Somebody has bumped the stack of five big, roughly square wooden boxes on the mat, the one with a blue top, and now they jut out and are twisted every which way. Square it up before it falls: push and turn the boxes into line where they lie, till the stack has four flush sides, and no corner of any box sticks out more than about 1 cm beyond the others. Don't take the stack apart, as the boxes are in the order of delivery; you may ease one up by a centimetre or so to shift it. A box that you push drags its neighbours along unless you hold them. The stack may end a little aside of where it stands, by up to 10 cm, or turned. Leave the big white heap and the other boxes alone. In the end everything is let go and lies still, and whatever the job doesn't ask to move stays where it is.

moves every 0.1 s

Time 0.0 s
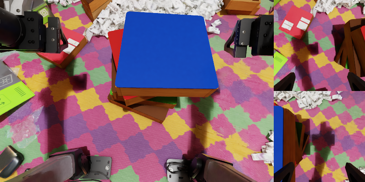C567 R567565305500588548600501497092 L450568310505588547600497496092

R501503501500500508460 L508504501500500492460
R503506503500499515460 L515507501499500485460
R499510505500499522460 L525509502499501478460
R492513506500497526460 L529508502499501474460
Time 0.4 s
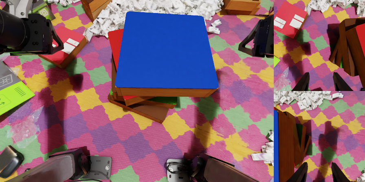C567 R570567306492587548599513494034 L454570310515588545599486495032

R483513506501495529460 L533507503500501472460
R481511507502495529477 L535505503501501471477
R479509507502495530495 L536502503501501471495
R479507507503495530500 L536498502502500471500
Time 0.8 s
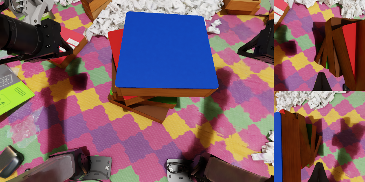C567 R567572308470583548593537495000 L462576311536584541592462496000

R479506507503496531500 L536495502503500470500
R479504507503496531500 L536494501503500470500
R479502507504496531500 L537493501503501470500
R479501507504497531500 L537492501503501470500
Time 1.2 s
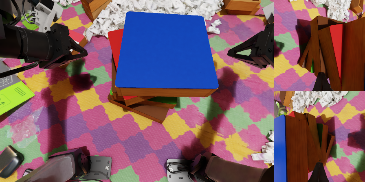C567 R564576309449572547580560495000 L471578311556572541580439499000

R483498504504497523500 L528490501503501477500
R484495504504498522500 L527488501504502478500
R485494504504498521500 L526487501504502480500
R486496503503499521500 L526490499503502480500
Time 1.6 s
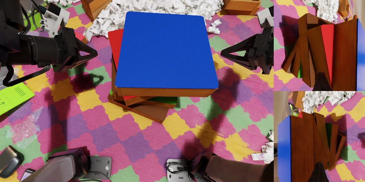C567 R560577310436561547568573497000 L477579312567561542567426500000

R489496503503499517500 L520488499503502485500
R490494502503499515500 L517487499503502486500
R491493502503499515500 L516487499503502487500
R491494502502500515500 L517490497503503487500
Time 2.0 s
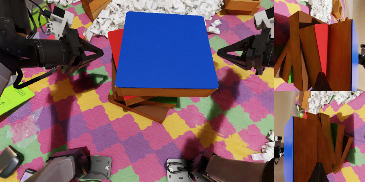C567 R558577311431554548561579499000 L481579312573553542559419500000

R491495501501500515500 L517490496503503487500
R491494501502500515500 L516489496503503487500
R492494501502500515500 L516488497503503488500
R494495501501500513500 L513488497503503490500
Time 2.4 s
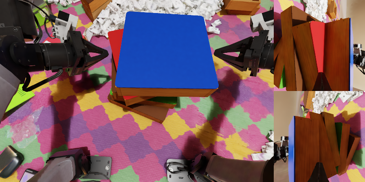C567 R556578311426548548554584499000 L484580312578547542552414500000

R496494501501500510500 L510488497503503493500
R496493500501500508500 L507489496503502495500
R496493499501500508500 L506490495502503496500
R496494499501500508500 L506491495502503496500
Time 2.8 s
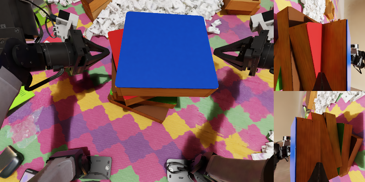C567 R556577312425545548552586501000 L485579313579545543550413500000

R497495499500500507500 L506492495502503496500
R497497498499500505500 L505493495502502497500
R497498497498500503500 L503495496
R498499497 L502498498
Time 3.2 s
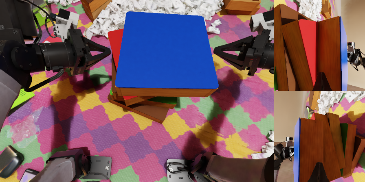C567 R556576312423541548547588501000 L486576311581541542547412497000

R499500498
hold
hold
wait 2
R492499501500502500500 L509499502
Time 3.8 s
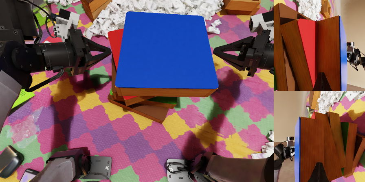C567 R555576312422541548546589499000 L487576311581541542546411497000

R484498502 L518497504500497500500
R480496500 L521497501500499500500
R479490500504500498500 L516497500501498501500
R481487498504499501500 L511495498501501499500
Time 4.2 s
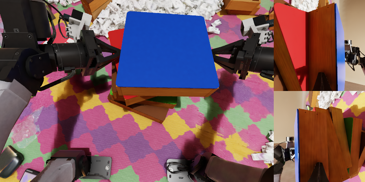C567 R550577310422541548545589497000 L494576310583540539545411496000

R481487498503497504500 L512495493500504497500
R478487502502495506500 L510494492500504497500
R474486506502493507500 L508494491501504497500
R470486511501490507500 L504494491501502497500
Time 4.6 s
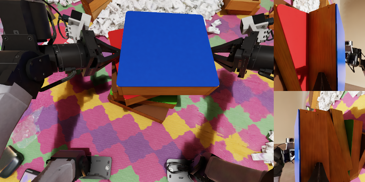C567 R550577312423541548546589498000 L493576310582540541545411498000

R467486516500489507500 L502494491501500497500
R463486519499487508500 L500493491501499497500
R462486520499487508500 L500492492502498497500
R461485518499487508500 L501492493502499497500
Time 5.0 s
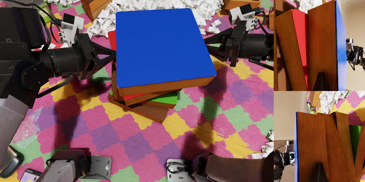C567 R545577319419541542546589501000 L490576309578541548547412501000

R460484517499487508500 L501491494503499497500
R461484513499488508500 L503491495503500497500
R462483509499488508500 L504491495503501497500
R468484503499490507500 L505492496503503497500
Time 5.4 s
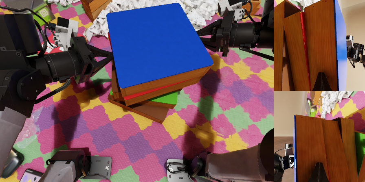C567 R541578326417542537546589503000 L488576308575542552547412504000

R474485498500492506500 L506493497503504497500
R490488496501496503500 L497495498502502499500
R506491498502498501500 L488498498501499500500
R512492499503499499500 L484499499501498501500
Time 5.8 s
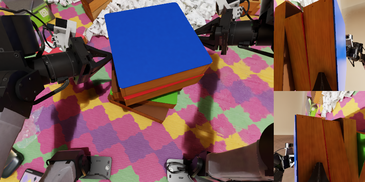C567 R541577326416542535546589504000 L487576308575541553546411504000

R517507502506499498500 L481510503503497502500
R521521503508498497500 L480521507505497503500
R515523504507497497500 L484522507505498503500
R502529499504498499500 L497523512505498502500
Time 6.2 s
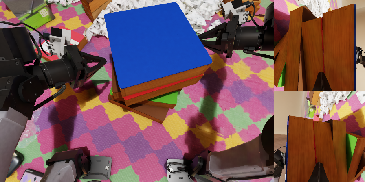C567 R547583326416542536547588507000 L482583308572541555546411506000

R489531493502498499500 L509523517505498501500
R488523495503499499500 L509519516504497501500
R487503497506499498500 L508511513502497502500
R484489498507499498500 L507502510502498502500
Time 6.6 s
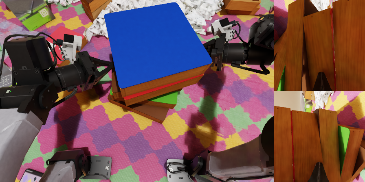C567 R544593322415541533545590502000 L487589309575540553545411504000

R478484493504497502500 L511497504503503500500
R474483490500496506500 L513495500503506499500
R475483492499496508500 L512495503504508498500
R472482492499497509500 L511493506504510498500
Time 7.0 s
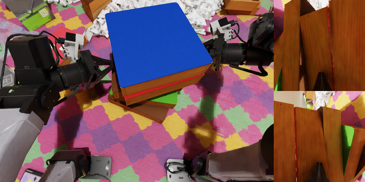C567 R543592322416541534545589503000 L488589310575539553545411503000

R471482493500498509500 L510494511504512497500
R470481493501498508500 L509491514505514497500
R469481493501498508500 L508489518504515497500
R467481492501498508500 L508488519505515497500
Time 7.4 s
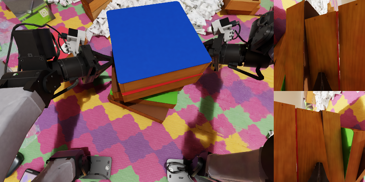C567 R542592323418541539545589502000 L486591316578540549544410503000

R465481491501497508500 L509487518505515497500
R465481490501496508500 L510486516504515496500
R465482489501495508500 L511485513504514495500
R465482488501494508500 L513485509503514495500
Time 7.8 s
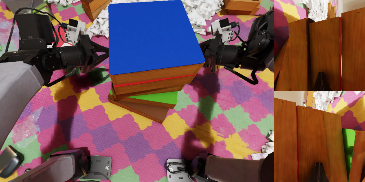C567 R541592323420541544545589500000 L484592323579541546546411502000

R469484488501493507500 L512487503503511495500
R472486489502492506500 L512488499502510496500
R480487491502493504500 L506490496502507497500
R486489493502495503500 L501491495502505498500
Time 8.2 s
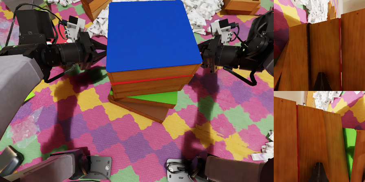C567 R540591322420541544545589499000 L484591325579541545546411500000

R490490494502496502500 L497492496502504498500
R493491495502496501500 L495493496501503499500
R496491496502497500500 L493494497501501499500
R499491498503498500500 L491495499501500500500
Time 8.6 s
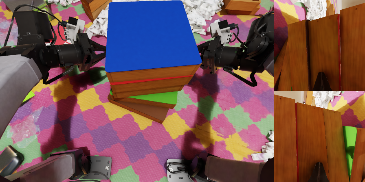C567 R540592321420541543545589499000 L483591323581540543545411499000

R502491500503499499500 L489495501501499501500
R504492503504500498500 L488496501501498502500
R505492504504500498500 L488496501501498503500
R505491505505500498500 L491495502501498503500
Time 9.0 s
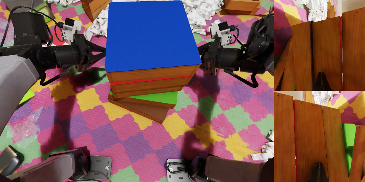C567 R540592320420542543545589498000 L481592323580541544545411500000

R505491506505500497500 L493495502
R503491507505500497500 L494494502
R503490507505500498500 L494494503502499502500
R503490508505500498500 L494494503502499502500
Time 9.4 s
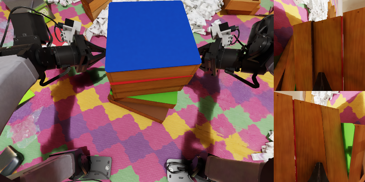C567 R541592320420542543545589498000 L481592323580541544545411501000

R503490508505500498500 L494494503502499502500
R502492507505500498500 L495494503
R501496504503500498500 L497496502
R501499502
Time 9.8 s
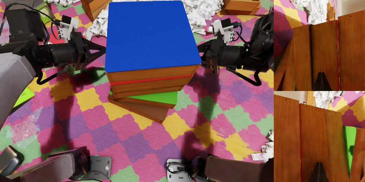C567 R541590321420541544546589500000 L480590324579541545546411499000

R501499502
R500499502
hold
hold
R507513504503499499500 L492512505503499501500
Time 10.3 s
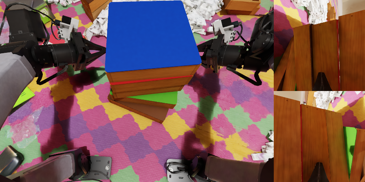C567 R541590321420541544546589501000 L480590324579541545547411499000

R514527507506498498500 L486523510506498502500
R513527506505498498500 L487524509505498502500
R500533502502498500500 L502536507501499500500
R484534497500498502500 L516541506499499499500
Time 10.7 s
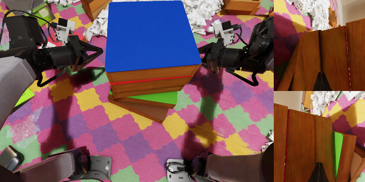C567 R545597324421542545549587505000 L476595326577541549548413497000

R483530496499499503500 L516536505
R481518494497499504500 L518526501497500498500
R482507493496499504500 L517514498497501497500
R476501485494495508500 L524508489496507494500
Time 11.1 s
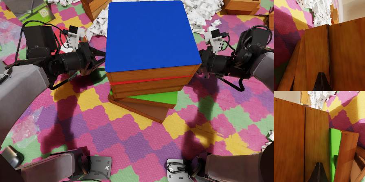C567 R540603323419541543547588505000 L481601326578541548548412497000

R470497478493493512500 L530504481496512491500
R475495474493495512500 L529502480495513490500
R476494468492496513500 L532502478495516489500
R479494463493498513500 L535502478494518489500
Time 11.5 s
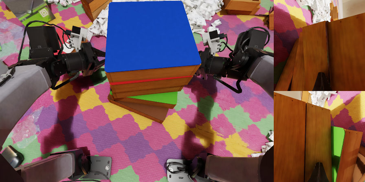C567 R539603321420540544547588506000 L483601325579540547547412497000

R481494459492500513500 L537502479493520488500
R482494456492501512500 L540502479493521488500
R482494457493501512500 L542502478492522488500
R482495458493501512500 L543501477492522488500
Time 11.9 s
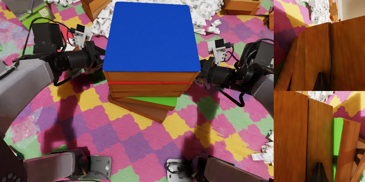C567 R541603314424540550548588503000 L485602327581540542546412495000

R482495460494501512500 L544500476492522488500
R481495464494499512500 L543500475492521488500
R480495467495498512500 L541499474492520488500
R481497474495497511500 L535500476492517489500
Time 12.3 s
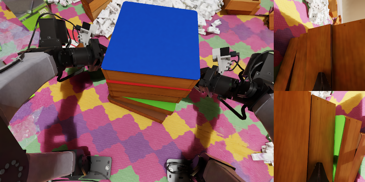C567 R542602308427541556549587500000 L488602328583541537546412493000

R482498479495496510500 L531502477493515490500
R488501486495497508500 L517503484494511493500
R495503490495499507500 L506505491496508495500
R501505494495500505500 L495507498497504498500
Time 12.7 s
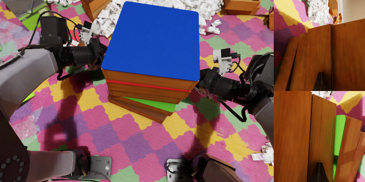C567 R542602307428541556549587500000 L488602328584541535547412491000

R507507498495502503500 L484509504498500499500
R513518502498502501500 L480520508500499500500
R519527506503501498500 L481531511503500500500
R515524505504500498500 L490530506503502499500
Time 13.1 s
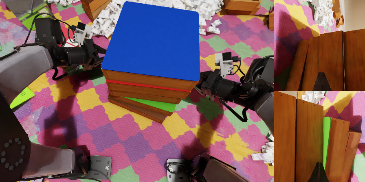C567 R546608309429542556548587496000 L481607331582543538549413492000

R499528505503500499500 L506533501502502498500
R483530504502500501500 L519535495501501497500
R483527503 L520532493499501496500
R482518499497500504500 L522524489495502496500
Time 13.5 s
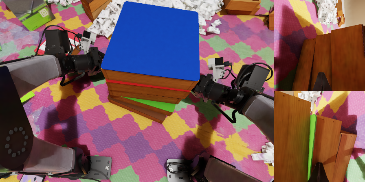C567 R544615310429541557549587498000 L484615330583542537548413490000

R482509496496499504500 L520514488495503496500
R476505489495496507500 L522510482493506494500
R472502484495493509500 L523508477492508492500
R470500480495490512500 L524504474492510490500
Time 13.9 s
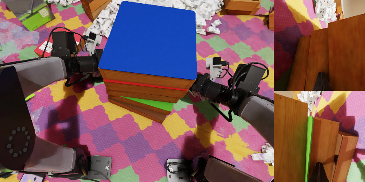C567 R542616311429541557549587498000 L489615329585540534546412489000

R467498476495489514500 L526503469490511488500
R465497469494489515500 L527504465488513487500
R462496462493489517500 L531503459485516485500
R461496456493490516500 L531503458485518484500
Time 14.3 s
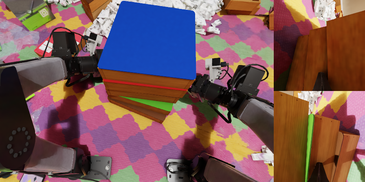C567 R542616309430541558549587498000 L489615328585540533546412489000

R461496453493492516500 L532503458484519483500
R462496450493493515500 L534503457482520483500
R462496450493493515500 L535503457481520483500
R463496452493493515500 L536503456481520483500
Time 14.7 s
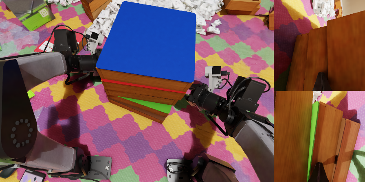C567 R539615302434541562551586498000 L489616328587540528544411487000

R464497454493493515500 L537503456481519483500
R465497459494492514500 L537503457481518484500
R468498464496492513500 L536503457480517484500
R473499473497491511500 L532504460481515486500
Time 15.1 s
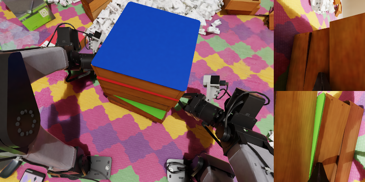C567 R536614294435541564550586496000 L490616329589540523543411485000

R477500479498491509500 L528504463483513487500
R487503488496493508500 L519505471486509490500
R493505492495494507500 L511506477488507491500
R498506495495495506500 L507507482490506493500
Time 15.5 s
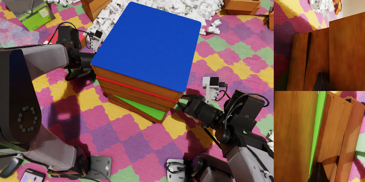C567 R536615294433540562549587496000 L491616329589540521544412483000

R498503496496496505500 L507507482489505492500
R501501498499498503500 L503507486491503494500
R504500500500500501500 L500507491493502495500
R506500502 L499506494494501496500
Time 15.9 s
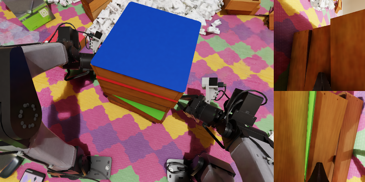C567 R536617294431541560547588493000 L490617328590540519543411484000

R505501502499501500500 L498507496495501496500
R505501501 L497506499496500497500
R505501501498501500500 L496506500497500497500
R505502501 L497507501497500497500
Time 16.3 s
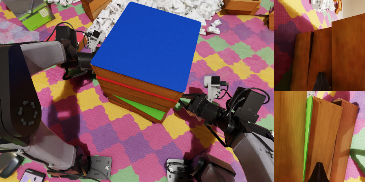C567 R538617295432542561547588492000 L488616329589540520544412483000

R505503501498501500500 L496508501497500498500
R503503500 L498508499496500498500
R502502499 L500508497496500498500
R501501498 L502508495495501497500
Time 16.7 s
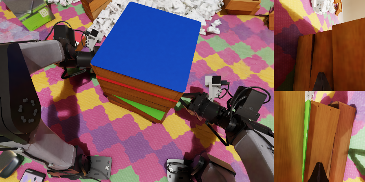C567 R539617296433542561548588492000 L487616330589540522544412482000

R501502498 L502508495495501497500
R500502498 L502508495495501497500
R500502498 L502508495495500497500
R500502498 L502507495496500497500
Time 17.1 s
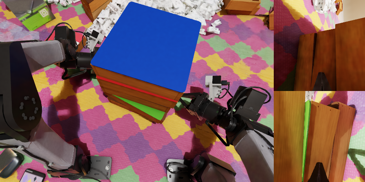C567 R539617296433542561548588492000 L487618330589540521544412483000

R500502498 L502503496497500498500
L502502496497500498500
L502502496497500498500
L502502496
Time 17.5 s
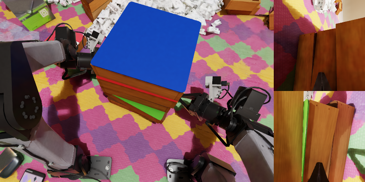C567 R539618295433543560547588491000 L487618330590539520543411484000

L501502497
L501502497
L501501498
hold
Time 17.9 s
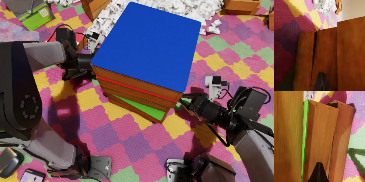C567 R539618295433543561547588491000 L487618329590539520542410486000

hold
hold
hold
R503499512501505500500 L496500486502503501500
R507497525501510500500 L491501471502506501500
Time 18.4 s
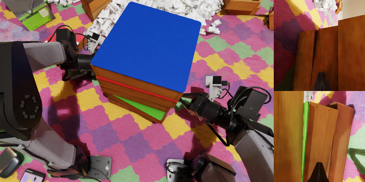C567 R540617297434542562547588490000 L487619327590539519542410486000

R508497527502511500500 L490500470503506501500
R499500518501506501500 L498496478502504500500
R491502509500502501500 L507493486502502499500
R484496503503496503500 L516489483498504496500
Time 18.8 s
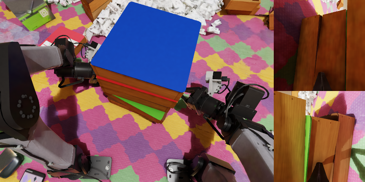C567 R540617301437542565546588489000 L485622321591540515541410489000

R481490500506492504500 L522484480496505493500
R483487503507489505500 L523482482496504492500
R484485508509486505500 L525480482496502491500
R486486514508485506500 L527479481497501491500
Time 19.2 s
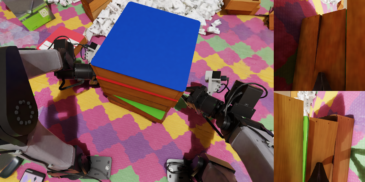C567 R540618303436542564546588488000 L485621320590540519542410490000

R487483518508484507500 L529479479498501491500
R487482518508485508500 L530479477497503491500
R486481515509485508500 L532480475497505490500
R500500500500500500500 L500500500500500500500
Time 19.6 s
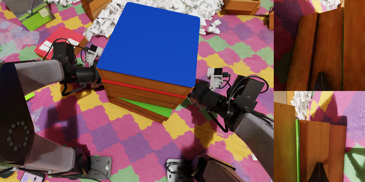C567 R544620307436545563546587484000 L487620318589540524542410492000

R500500500 L500500500500500500500
R495497489 L502499499
R496497492 L503497499
R495500492 L502497500
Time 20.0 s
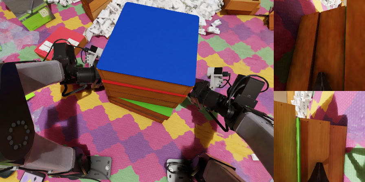C567 R544619306437545563547587485000 L487621318589540523542410493000

R495501494 L502497500
R495501495 L502497500
R496501495 L502497500
R496500496 L502497500
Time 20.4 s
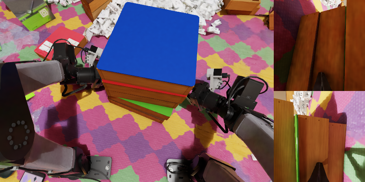C567 R543620305436545563546587485000 L487621318589540523542410493000

R497499498 L502497500
R497499499 L502497500
R498499499 L502497500
R498499500 L502497500
R500484492499495503500 L492484509501497501500
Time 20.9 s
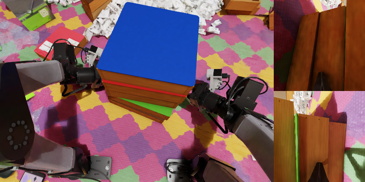C567 R543620305436545563546587485000 L487621318589540523542410494000

R501470483498490505500 L483472518500494503500
R495455493501488503500 L489458525504491504500
R489450505505489500500 L496450528509489505500
R478462504505490501500 L509460512507494501500
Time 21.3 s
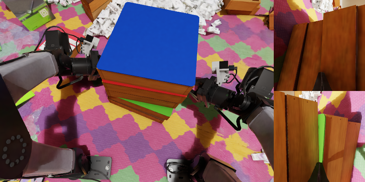C567 R542608304429541557545589492000 L487609322588540527543410494000

R475474501505491503500 L517472503506500498500
R476478497504491507500 L524475493505507492500
R470472493506486512500 L533468483505514486500
R470472493507485513500 L532468481506514485500
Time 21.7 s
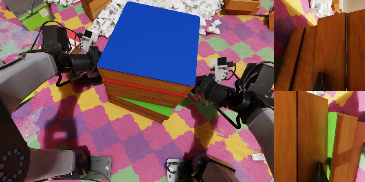C567 R540606304430543557547588492000 L487607323586541531545411494000

R468469486507485515500 L537462475505518482500
R465466480507485517500 L543456468504523478500
R466467473506487516500 L545455466502524477500
R467468469505489515500 L546453466501525476500
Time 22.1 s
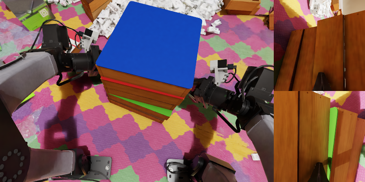C567 R539606301431543558548587491000 L488606324586541531545411491000

R469466468506490515500 L547453465499526476500
R471467476506489516500 L546456464498525476500
R472466478507489516500 L545458463496525475500
R474466482509489515500 L544461462494524475500
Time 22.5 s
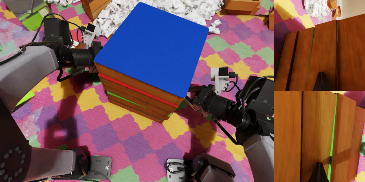C567 R538605295434544560547587488000 L490604325587541528546412486000

R475465481511489513500 L545461462493524475500
R479469487510489511500 L540469464493521478500
R483473493509490509500 L534476467492517481500
R490478500508492507500 L523483475493513485500
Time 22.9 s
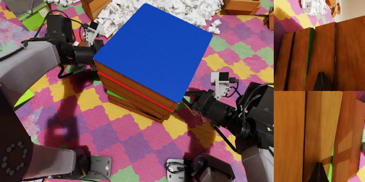C567 R537604292434544561546588487000 L491603325588541525546412484000

R494482502507494506500 L516489481493510488500
R498484503506495504500 L511492486494508490500
R499485504506495504500 L510494488495506491500
R502486505506497502500 L505495491495504493500
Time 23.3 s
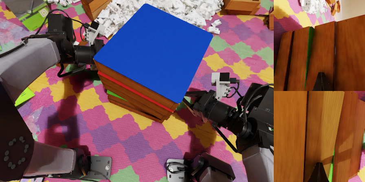C567 R537604292433542561544589489000 L491603325588541523545412483000

R504487506505498501500 L502497495496503494500
R505489506504499499500 L499498497496502495500
R507490507503499498500 L497499499497501496500
R508492507503500498500 L495500500498500497500
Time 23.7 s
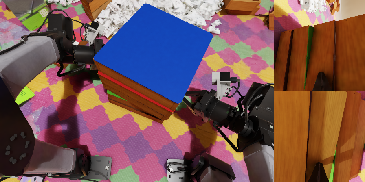C567 R537603292431540561543590491000 L491603325589540521544411484000

R510493508502501497500 L493502503499499498500
R510495507501502497500 L492503505499498499500
R510496507501502496500 L490504508500497501500
R509495506501502496500 L491503508
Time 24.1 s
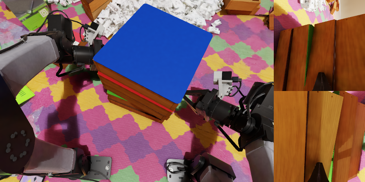C567 R539603292432540561543590490000 L491603325590539520543411485000

R508496506501501496500 L491503508
R507495506501501497500 L492503508
R507495506501501497500 L492503508502498501500
R507495506501502497500 L492503508502498501500
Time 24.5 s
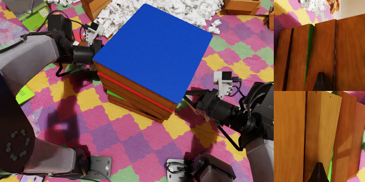C567 R539603293432540561543590489000 L491603324590540520543411486000

R507495506501502497500 L492503508502498501500
R506496505501501497500 L493502508502498501500
R505499503 L495500506
R503501501 L498500504
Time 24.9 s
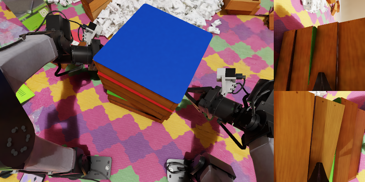C567 R540601294433540562545589491000 L489604326589540521543411486000

R501503500 L499501503
R501502500 L499501502
L499501502
L499501502
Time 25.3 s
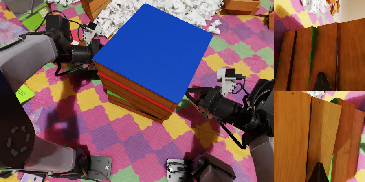C567 R541602294433541562546588490000 L489603326589540521543411486000

L499501502
hold
hold
hold
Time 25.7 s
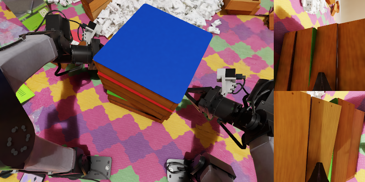C567 R541602294434541562546588490000 L489603326589539522543411485000

hold
R503505508501506500500 L501508496499504501500
R506510516502511499500 L503515493498508501500
R497508514503507501500 L511510488496508498500
R486501510504501502500 L519501481494507495500
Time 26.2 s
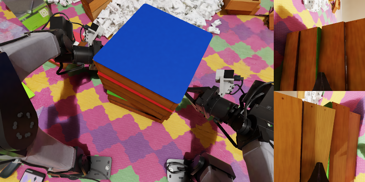C567 R540605296437542565545588488000 L489607327590540518543412483000

R483487506508495504500 L524486475493507490500
R482480502512491505500 L528477470492508485500
R481473502514487506500 L523475470491506485500
R478465504518483507500 L523471467490505484500
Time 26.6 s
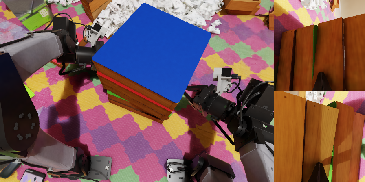C567 R539604297437541566545588489000 L491607326591539517542411482000

R478463507517481507500 L521470465491503484500
R477460510517479508500 L519468464492502485500
R477458510517479508500 L519467463493503485500
R477459508517480508500 L522466463494505485500
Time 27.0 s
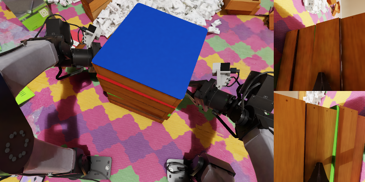C567 R539604301433541562544589489000 L488605325588540524544412485000

R479467503515484507500 L522474466493506486500
R481474501512487506500 L521480469493507487500
R491483500508491504500 L513487477493505491500
R499492500504495502500 L505494484494502495500
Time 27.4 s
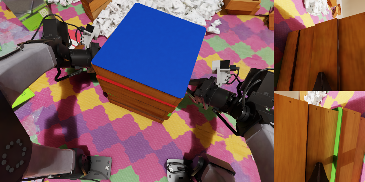C567 R539603301432541561545589491000 L488605324587541526546412485000

R508497500502498500500 L497497491495500498500
R516503499500502498500 L489500498497498501500
R519515496502502497500 L489512506499500500500
R517526492504500497500 L490524514502503499500
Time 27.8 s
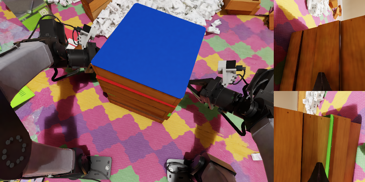C567 R545605302435542563548587491000 L485606326587542527546412487000

R510525491505498498500 L495526511502505498500
R493531492502498501500 L509526506502506497500
R480531496502499503500 L521520503503506496500
R481525500502500503500 L523514502503505495500
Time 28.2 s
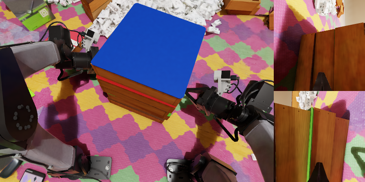C567 R544616299434543562547587490000 L485616329588542524546413484000

R483512501501500503500 L524512491498504495500
R487501503502500502500 L520507483494503495500
R483498498502497504500 L520501477491504493500
R481497493501494506500 L522496473490506491500
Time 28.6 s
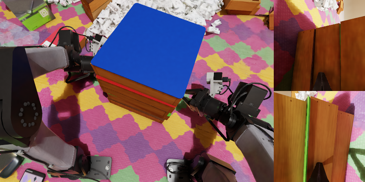C567 R541617299434542562547588491000 L490620327589540520544411484000

R478495489501493508500 L517495477491506491500
R473494486501492509500 L510495480491505493500
R470494484501492508500 L507496483492505493500
R468494482501491508500 L506496485491505493500
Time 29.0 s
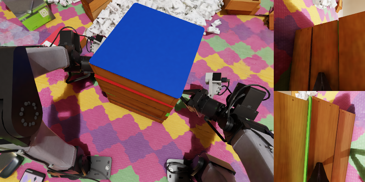C567 R539617299435542563548587491000 L490619327590540519543411484000

R472495483501491508500 L507497486492504494500
R477497486501491508500 L509497485492504494500
R487499490500494507500 L505497488493503495500
R493501492499495506500 L502497491494502496500
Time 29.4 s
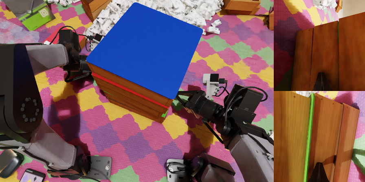C567 R537616297434542562548587492000 L489619327590540518543411483000

R496502493499496505500 L499497493495501496500
R499502494499497504500 L499497494495501497500
R501500496500498503500 L497497497496501497500
R504499499501500501500 L497497499497500497500
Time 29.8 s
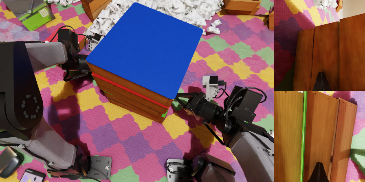C567 R538618296433543561547588490000 L488619328590540518543411483000

R505498500 L497498498498500498500
R506498501501500500500 L497498497497500498500
R505498502 L498498498497500498500
R501497501 L499498497497500498500
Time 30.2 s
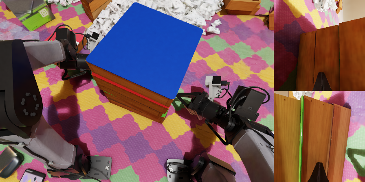C567 R540619297434544561548587489000 L486619329590540519543412482000

R499497500 L501499495496501498500
R498497499 L502499494496501498500
R498497499 L502499494496501498500
R498497500 L502499494496500497500
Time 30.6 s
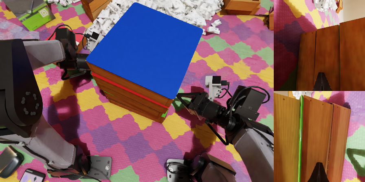C567 R540619296434544561548587489000 L486619329590540519543411483000

R498496500 L502499495497500498500
R499497500 L502499496497500498500
R499497500 L501499496498500498500
R499498500 L501499497
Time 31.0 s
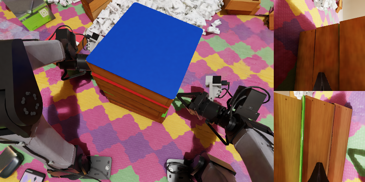C567 R540618296433543561547588490000 L486619328590539518542411484000

L501499498
hold
hold
hold
R504487500497503501500 L491489496497499501500
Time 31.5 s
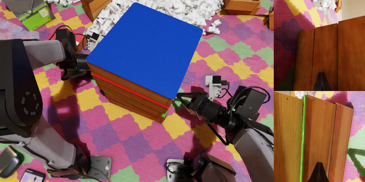C567 R540618296433542561546588490000 L487619328591539518541410485000

R508473500494506503500 L481477493495498502500
R500462510497508502500 L486464492498497503500
R489460517499509501500 L496454492503497504500
R479475512499504502500 L511460486505500502500
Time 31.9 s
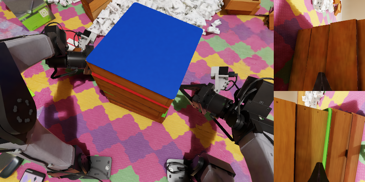C567 R538606299434540563546589491000 L482610326590539521542410489000

R481484510501501501500 L519471484503502500500
R488487507504498502500 L523483482498505495500
R487483504508494502500 L523485484496505491500
R489478502511491502500 L527480483497506489500
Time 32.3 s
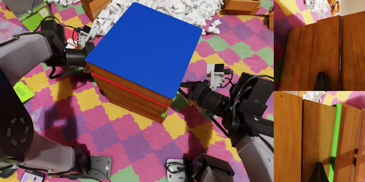C567 R535605300433541562544589489000 L484605324590538521541410488000

R491474502513488503500 L533474479498506487500
R495473504512488503500 L535472475499507488500
R499472504511489504500 L538471473500508488500
R498478503510492503500 L534476475499509491500
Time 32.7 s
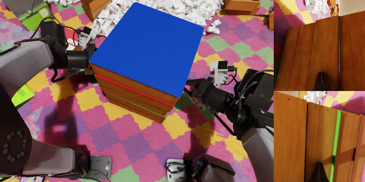C567 R539603302433541562545589490000 L486604323589538524541410490000

R494483500508493503500 L528482477499509493500
R492489497505494503500 L517488485500507496500
R494493497503495503500 L510492490500505498500
R497495496501497502500 L506494493501504500500
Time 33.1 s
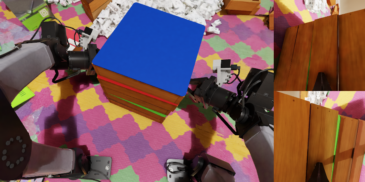C567 R539603302433540563546588492000 L487604323589538524542410489000

R497496497501497502500 L505495493500503500500
R499498497500498502500 L501496496500502501500
R500500497499499501500 L499497498
R502501497 L497497500501501502500
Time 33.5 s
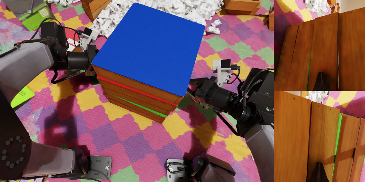C567 R539602301432540562545589493000 L486604322589539523542410490000

R503502498499501500500 L496498503502501503500
R505503499 L495499505502500503500
R505504499498502499500 L493500508503500504500
R505505499498502499500 L491500510504499505500
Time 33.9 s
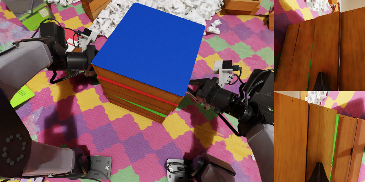C567 R540603301433540562545589492000 L486605321589539523542410491000

R503504499 L492500510504499505500
R503503500 L494500508504500505500
R502503500 L496500507504500504500
R502503500 L496500507504500504500
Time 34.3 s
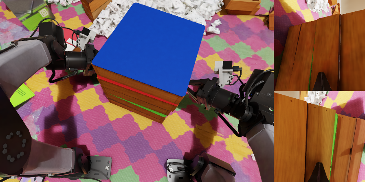C567 R541603301433540562545589491000 L485605322589539523542410491000

R502502500 L496500507504500504500
R502502500 L496500507504500504500
R502502500 L497500506503500504500
R502502500 L498501504502500503500
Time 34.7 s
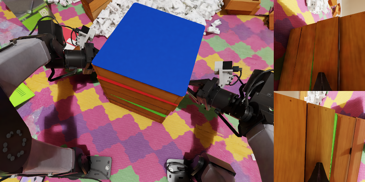C567 R541603301433540562545589491000 L484604323588541524544411488000

R502502500 L499501502
R502502501
R501501501
hold
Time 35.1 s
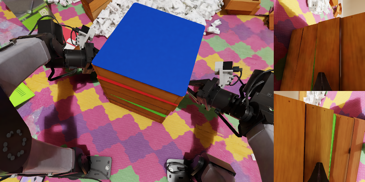C567 R541603301433541562545589490000 L484605324587542525546412488000

hold
hold
hold
hold
R503487492498499501500 L498484502497500499500
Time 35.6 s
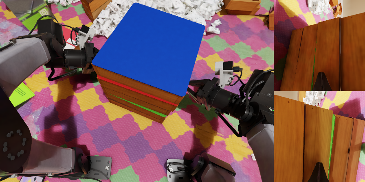C567 R541603301434542562546588490000 L484604324587542525546412488000

R507475483495498503500 L496469505495501498500
R501463490497500502500 L506459506497501498500
R488461496498499503500 L518459502498501497500
R477475497499497504500 L524476491497502497500
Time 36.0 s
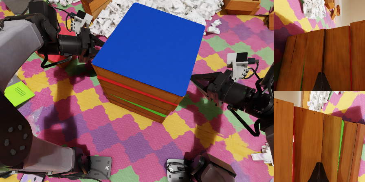C567 R543592301435542563547588490000 L485595328588542524545412488000

R478485498500497503500 L525482486498503497500
R480492495500495505500 L523482481498504494500
R480492494502493507500 L523483475496506491500
R480492490502492508500 L519487475495506491500
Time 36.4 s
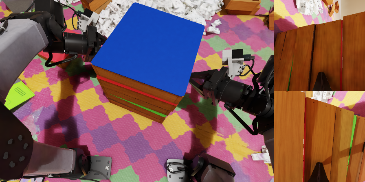C567 R539589300433542561546588490000 L489592326589541521544411488000

R477490486503491509500 L518488474494507490500
R476491483503491509500 L517488474494507490500
R475491481503491509500 L517488474494507490500
R478493484503492508500 L515489476494506491500
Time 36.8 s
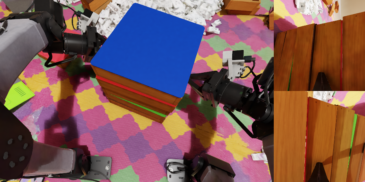C567 R539589299434542563547588491000 L489592325589541521544411487000

R480495487502492507500 L514490478495505492500
R487498491501493507500 L508491484496504493500
R492499493500495506500 L504492489497503495500
R495500494500496505500 L500493492498502495500
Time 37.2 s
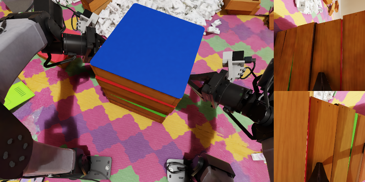C567 R538589298434542563548588491000 L489592325589541520544411487000

R498501495499497504500 L498493496499502496500
R499502496499497504500 L497495499500501497500
R501501498500498503500 L496496501
R502500499501499502500 L495497503501500498500
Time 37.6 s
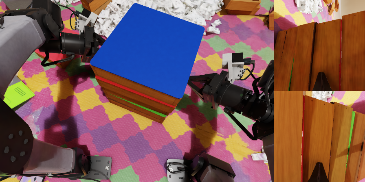C567 R539590298434542562546588490000 L487591325589541520544411487000

R502498499501499501500 L495497504
R503498500501499501500 L495497504502499499500
R502498500 L496497503
L498497501
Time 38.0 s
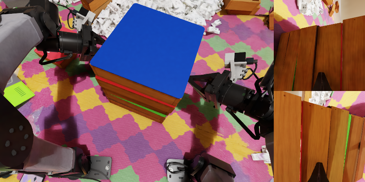C567 R541590298435543562547588489000 L486591326589541521544411487000

R498498498 L499497501
R498498498 L500497501
R498497498 L500497501
R497498498 L500497501
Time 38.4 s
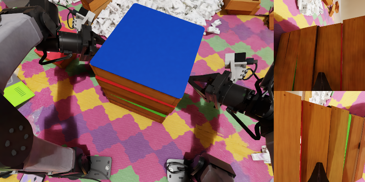C567 R541590298434542562547588490000 L486591326589541521544411487000

R498498499 L500497500
R498499499 L500497500
L500497500
L501497500
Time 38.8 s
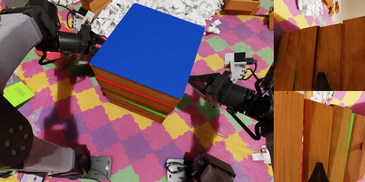C567 R540590298433541562546588491000 L485591326589541521544411487000

L501498500
L501498500
hold
hold
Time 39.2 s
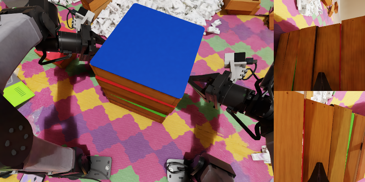C567 R540590298433541562546589491000 L485591326589540521543411487000

hold
hold
R513499499500502497523 L491499504501498502523
R525498498500503495523 L481499508503495504523
R532494505501503493540 L473496509503493506540
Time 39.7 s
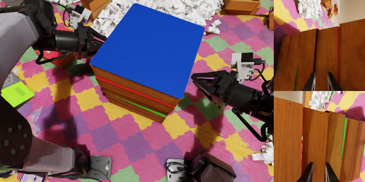C567 R546589298437543565548587489028 L482590328588540525544411486028

R530493509501501493540 L470497509503492508540
R524492515501500493540 L471495506502492509540
R523489519501501492538 L471494502501492510538
R515493514500500494525 L480497498500494508524
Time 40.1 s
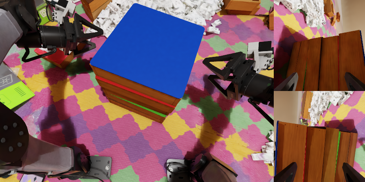C567 R554585304440544566552585491087 L473587332584543534549414485086

R514494514499502494510 L484493496500495508509
R513496514498502494500 L487490494500495508500
R513495516498503494500 L486486494501495508500
R511497513498503495500 L489488494501495508500
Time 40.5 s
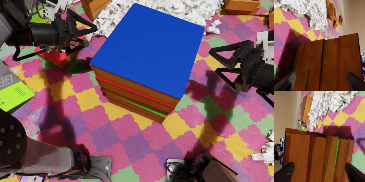C567 R557582308442546567556583491091 L469584332581545538553417486091

R510492515498503494500 L490484493500494508500
R512483519499504493500 L491480493500493509500
R510486517499504494500 L491483494499493508500
R507495510498503496500 L494489495498494506500
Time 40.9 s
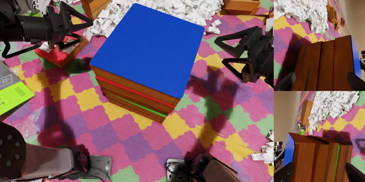C567 R560577312446548569560580491091 L467579332577547543558420484091

R504504505496503498500 L496498495496496504500
R504505504497502499500 L496502496495496503500
R503504504497502499500 L496502496496496503500
R503503504498502499500 L497502496496497503500
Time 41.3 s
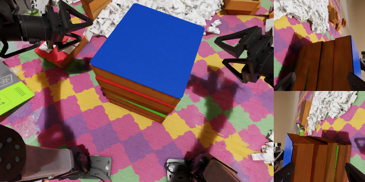C567 R560577312447550569560579489091 L467579331576549543560421486091

R503502503 L497501496497497502500
R502500503 L498499497
R502499502 L499498498
R501499502
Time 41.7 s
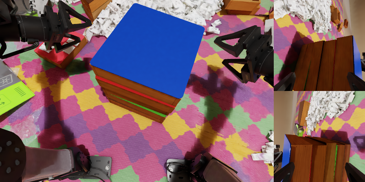C567 R560578312448551568560579487091 L466578330574551544561422489091

R501499502
hold
hold
hold
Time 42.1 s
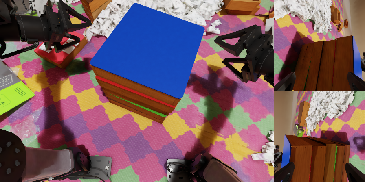C567 R561578313448551569560579487091 L466578330574551544561422489091

hold
hold
hold
hold
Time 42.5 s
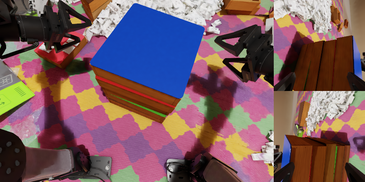C567 R561578313448551569560579487091 L466578330574551544561422489091

hold
hold
hold
hold
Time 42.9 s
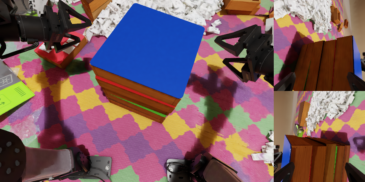C567 R561578313448551569560579487091 L466578330574551544561422489091

hold
hold
hold
hold
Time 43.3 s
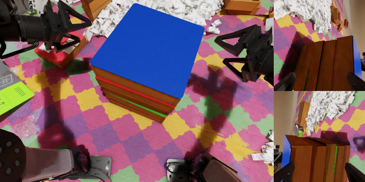C567 R561578313448551569560579487091 L466578330574551544561422489091

done
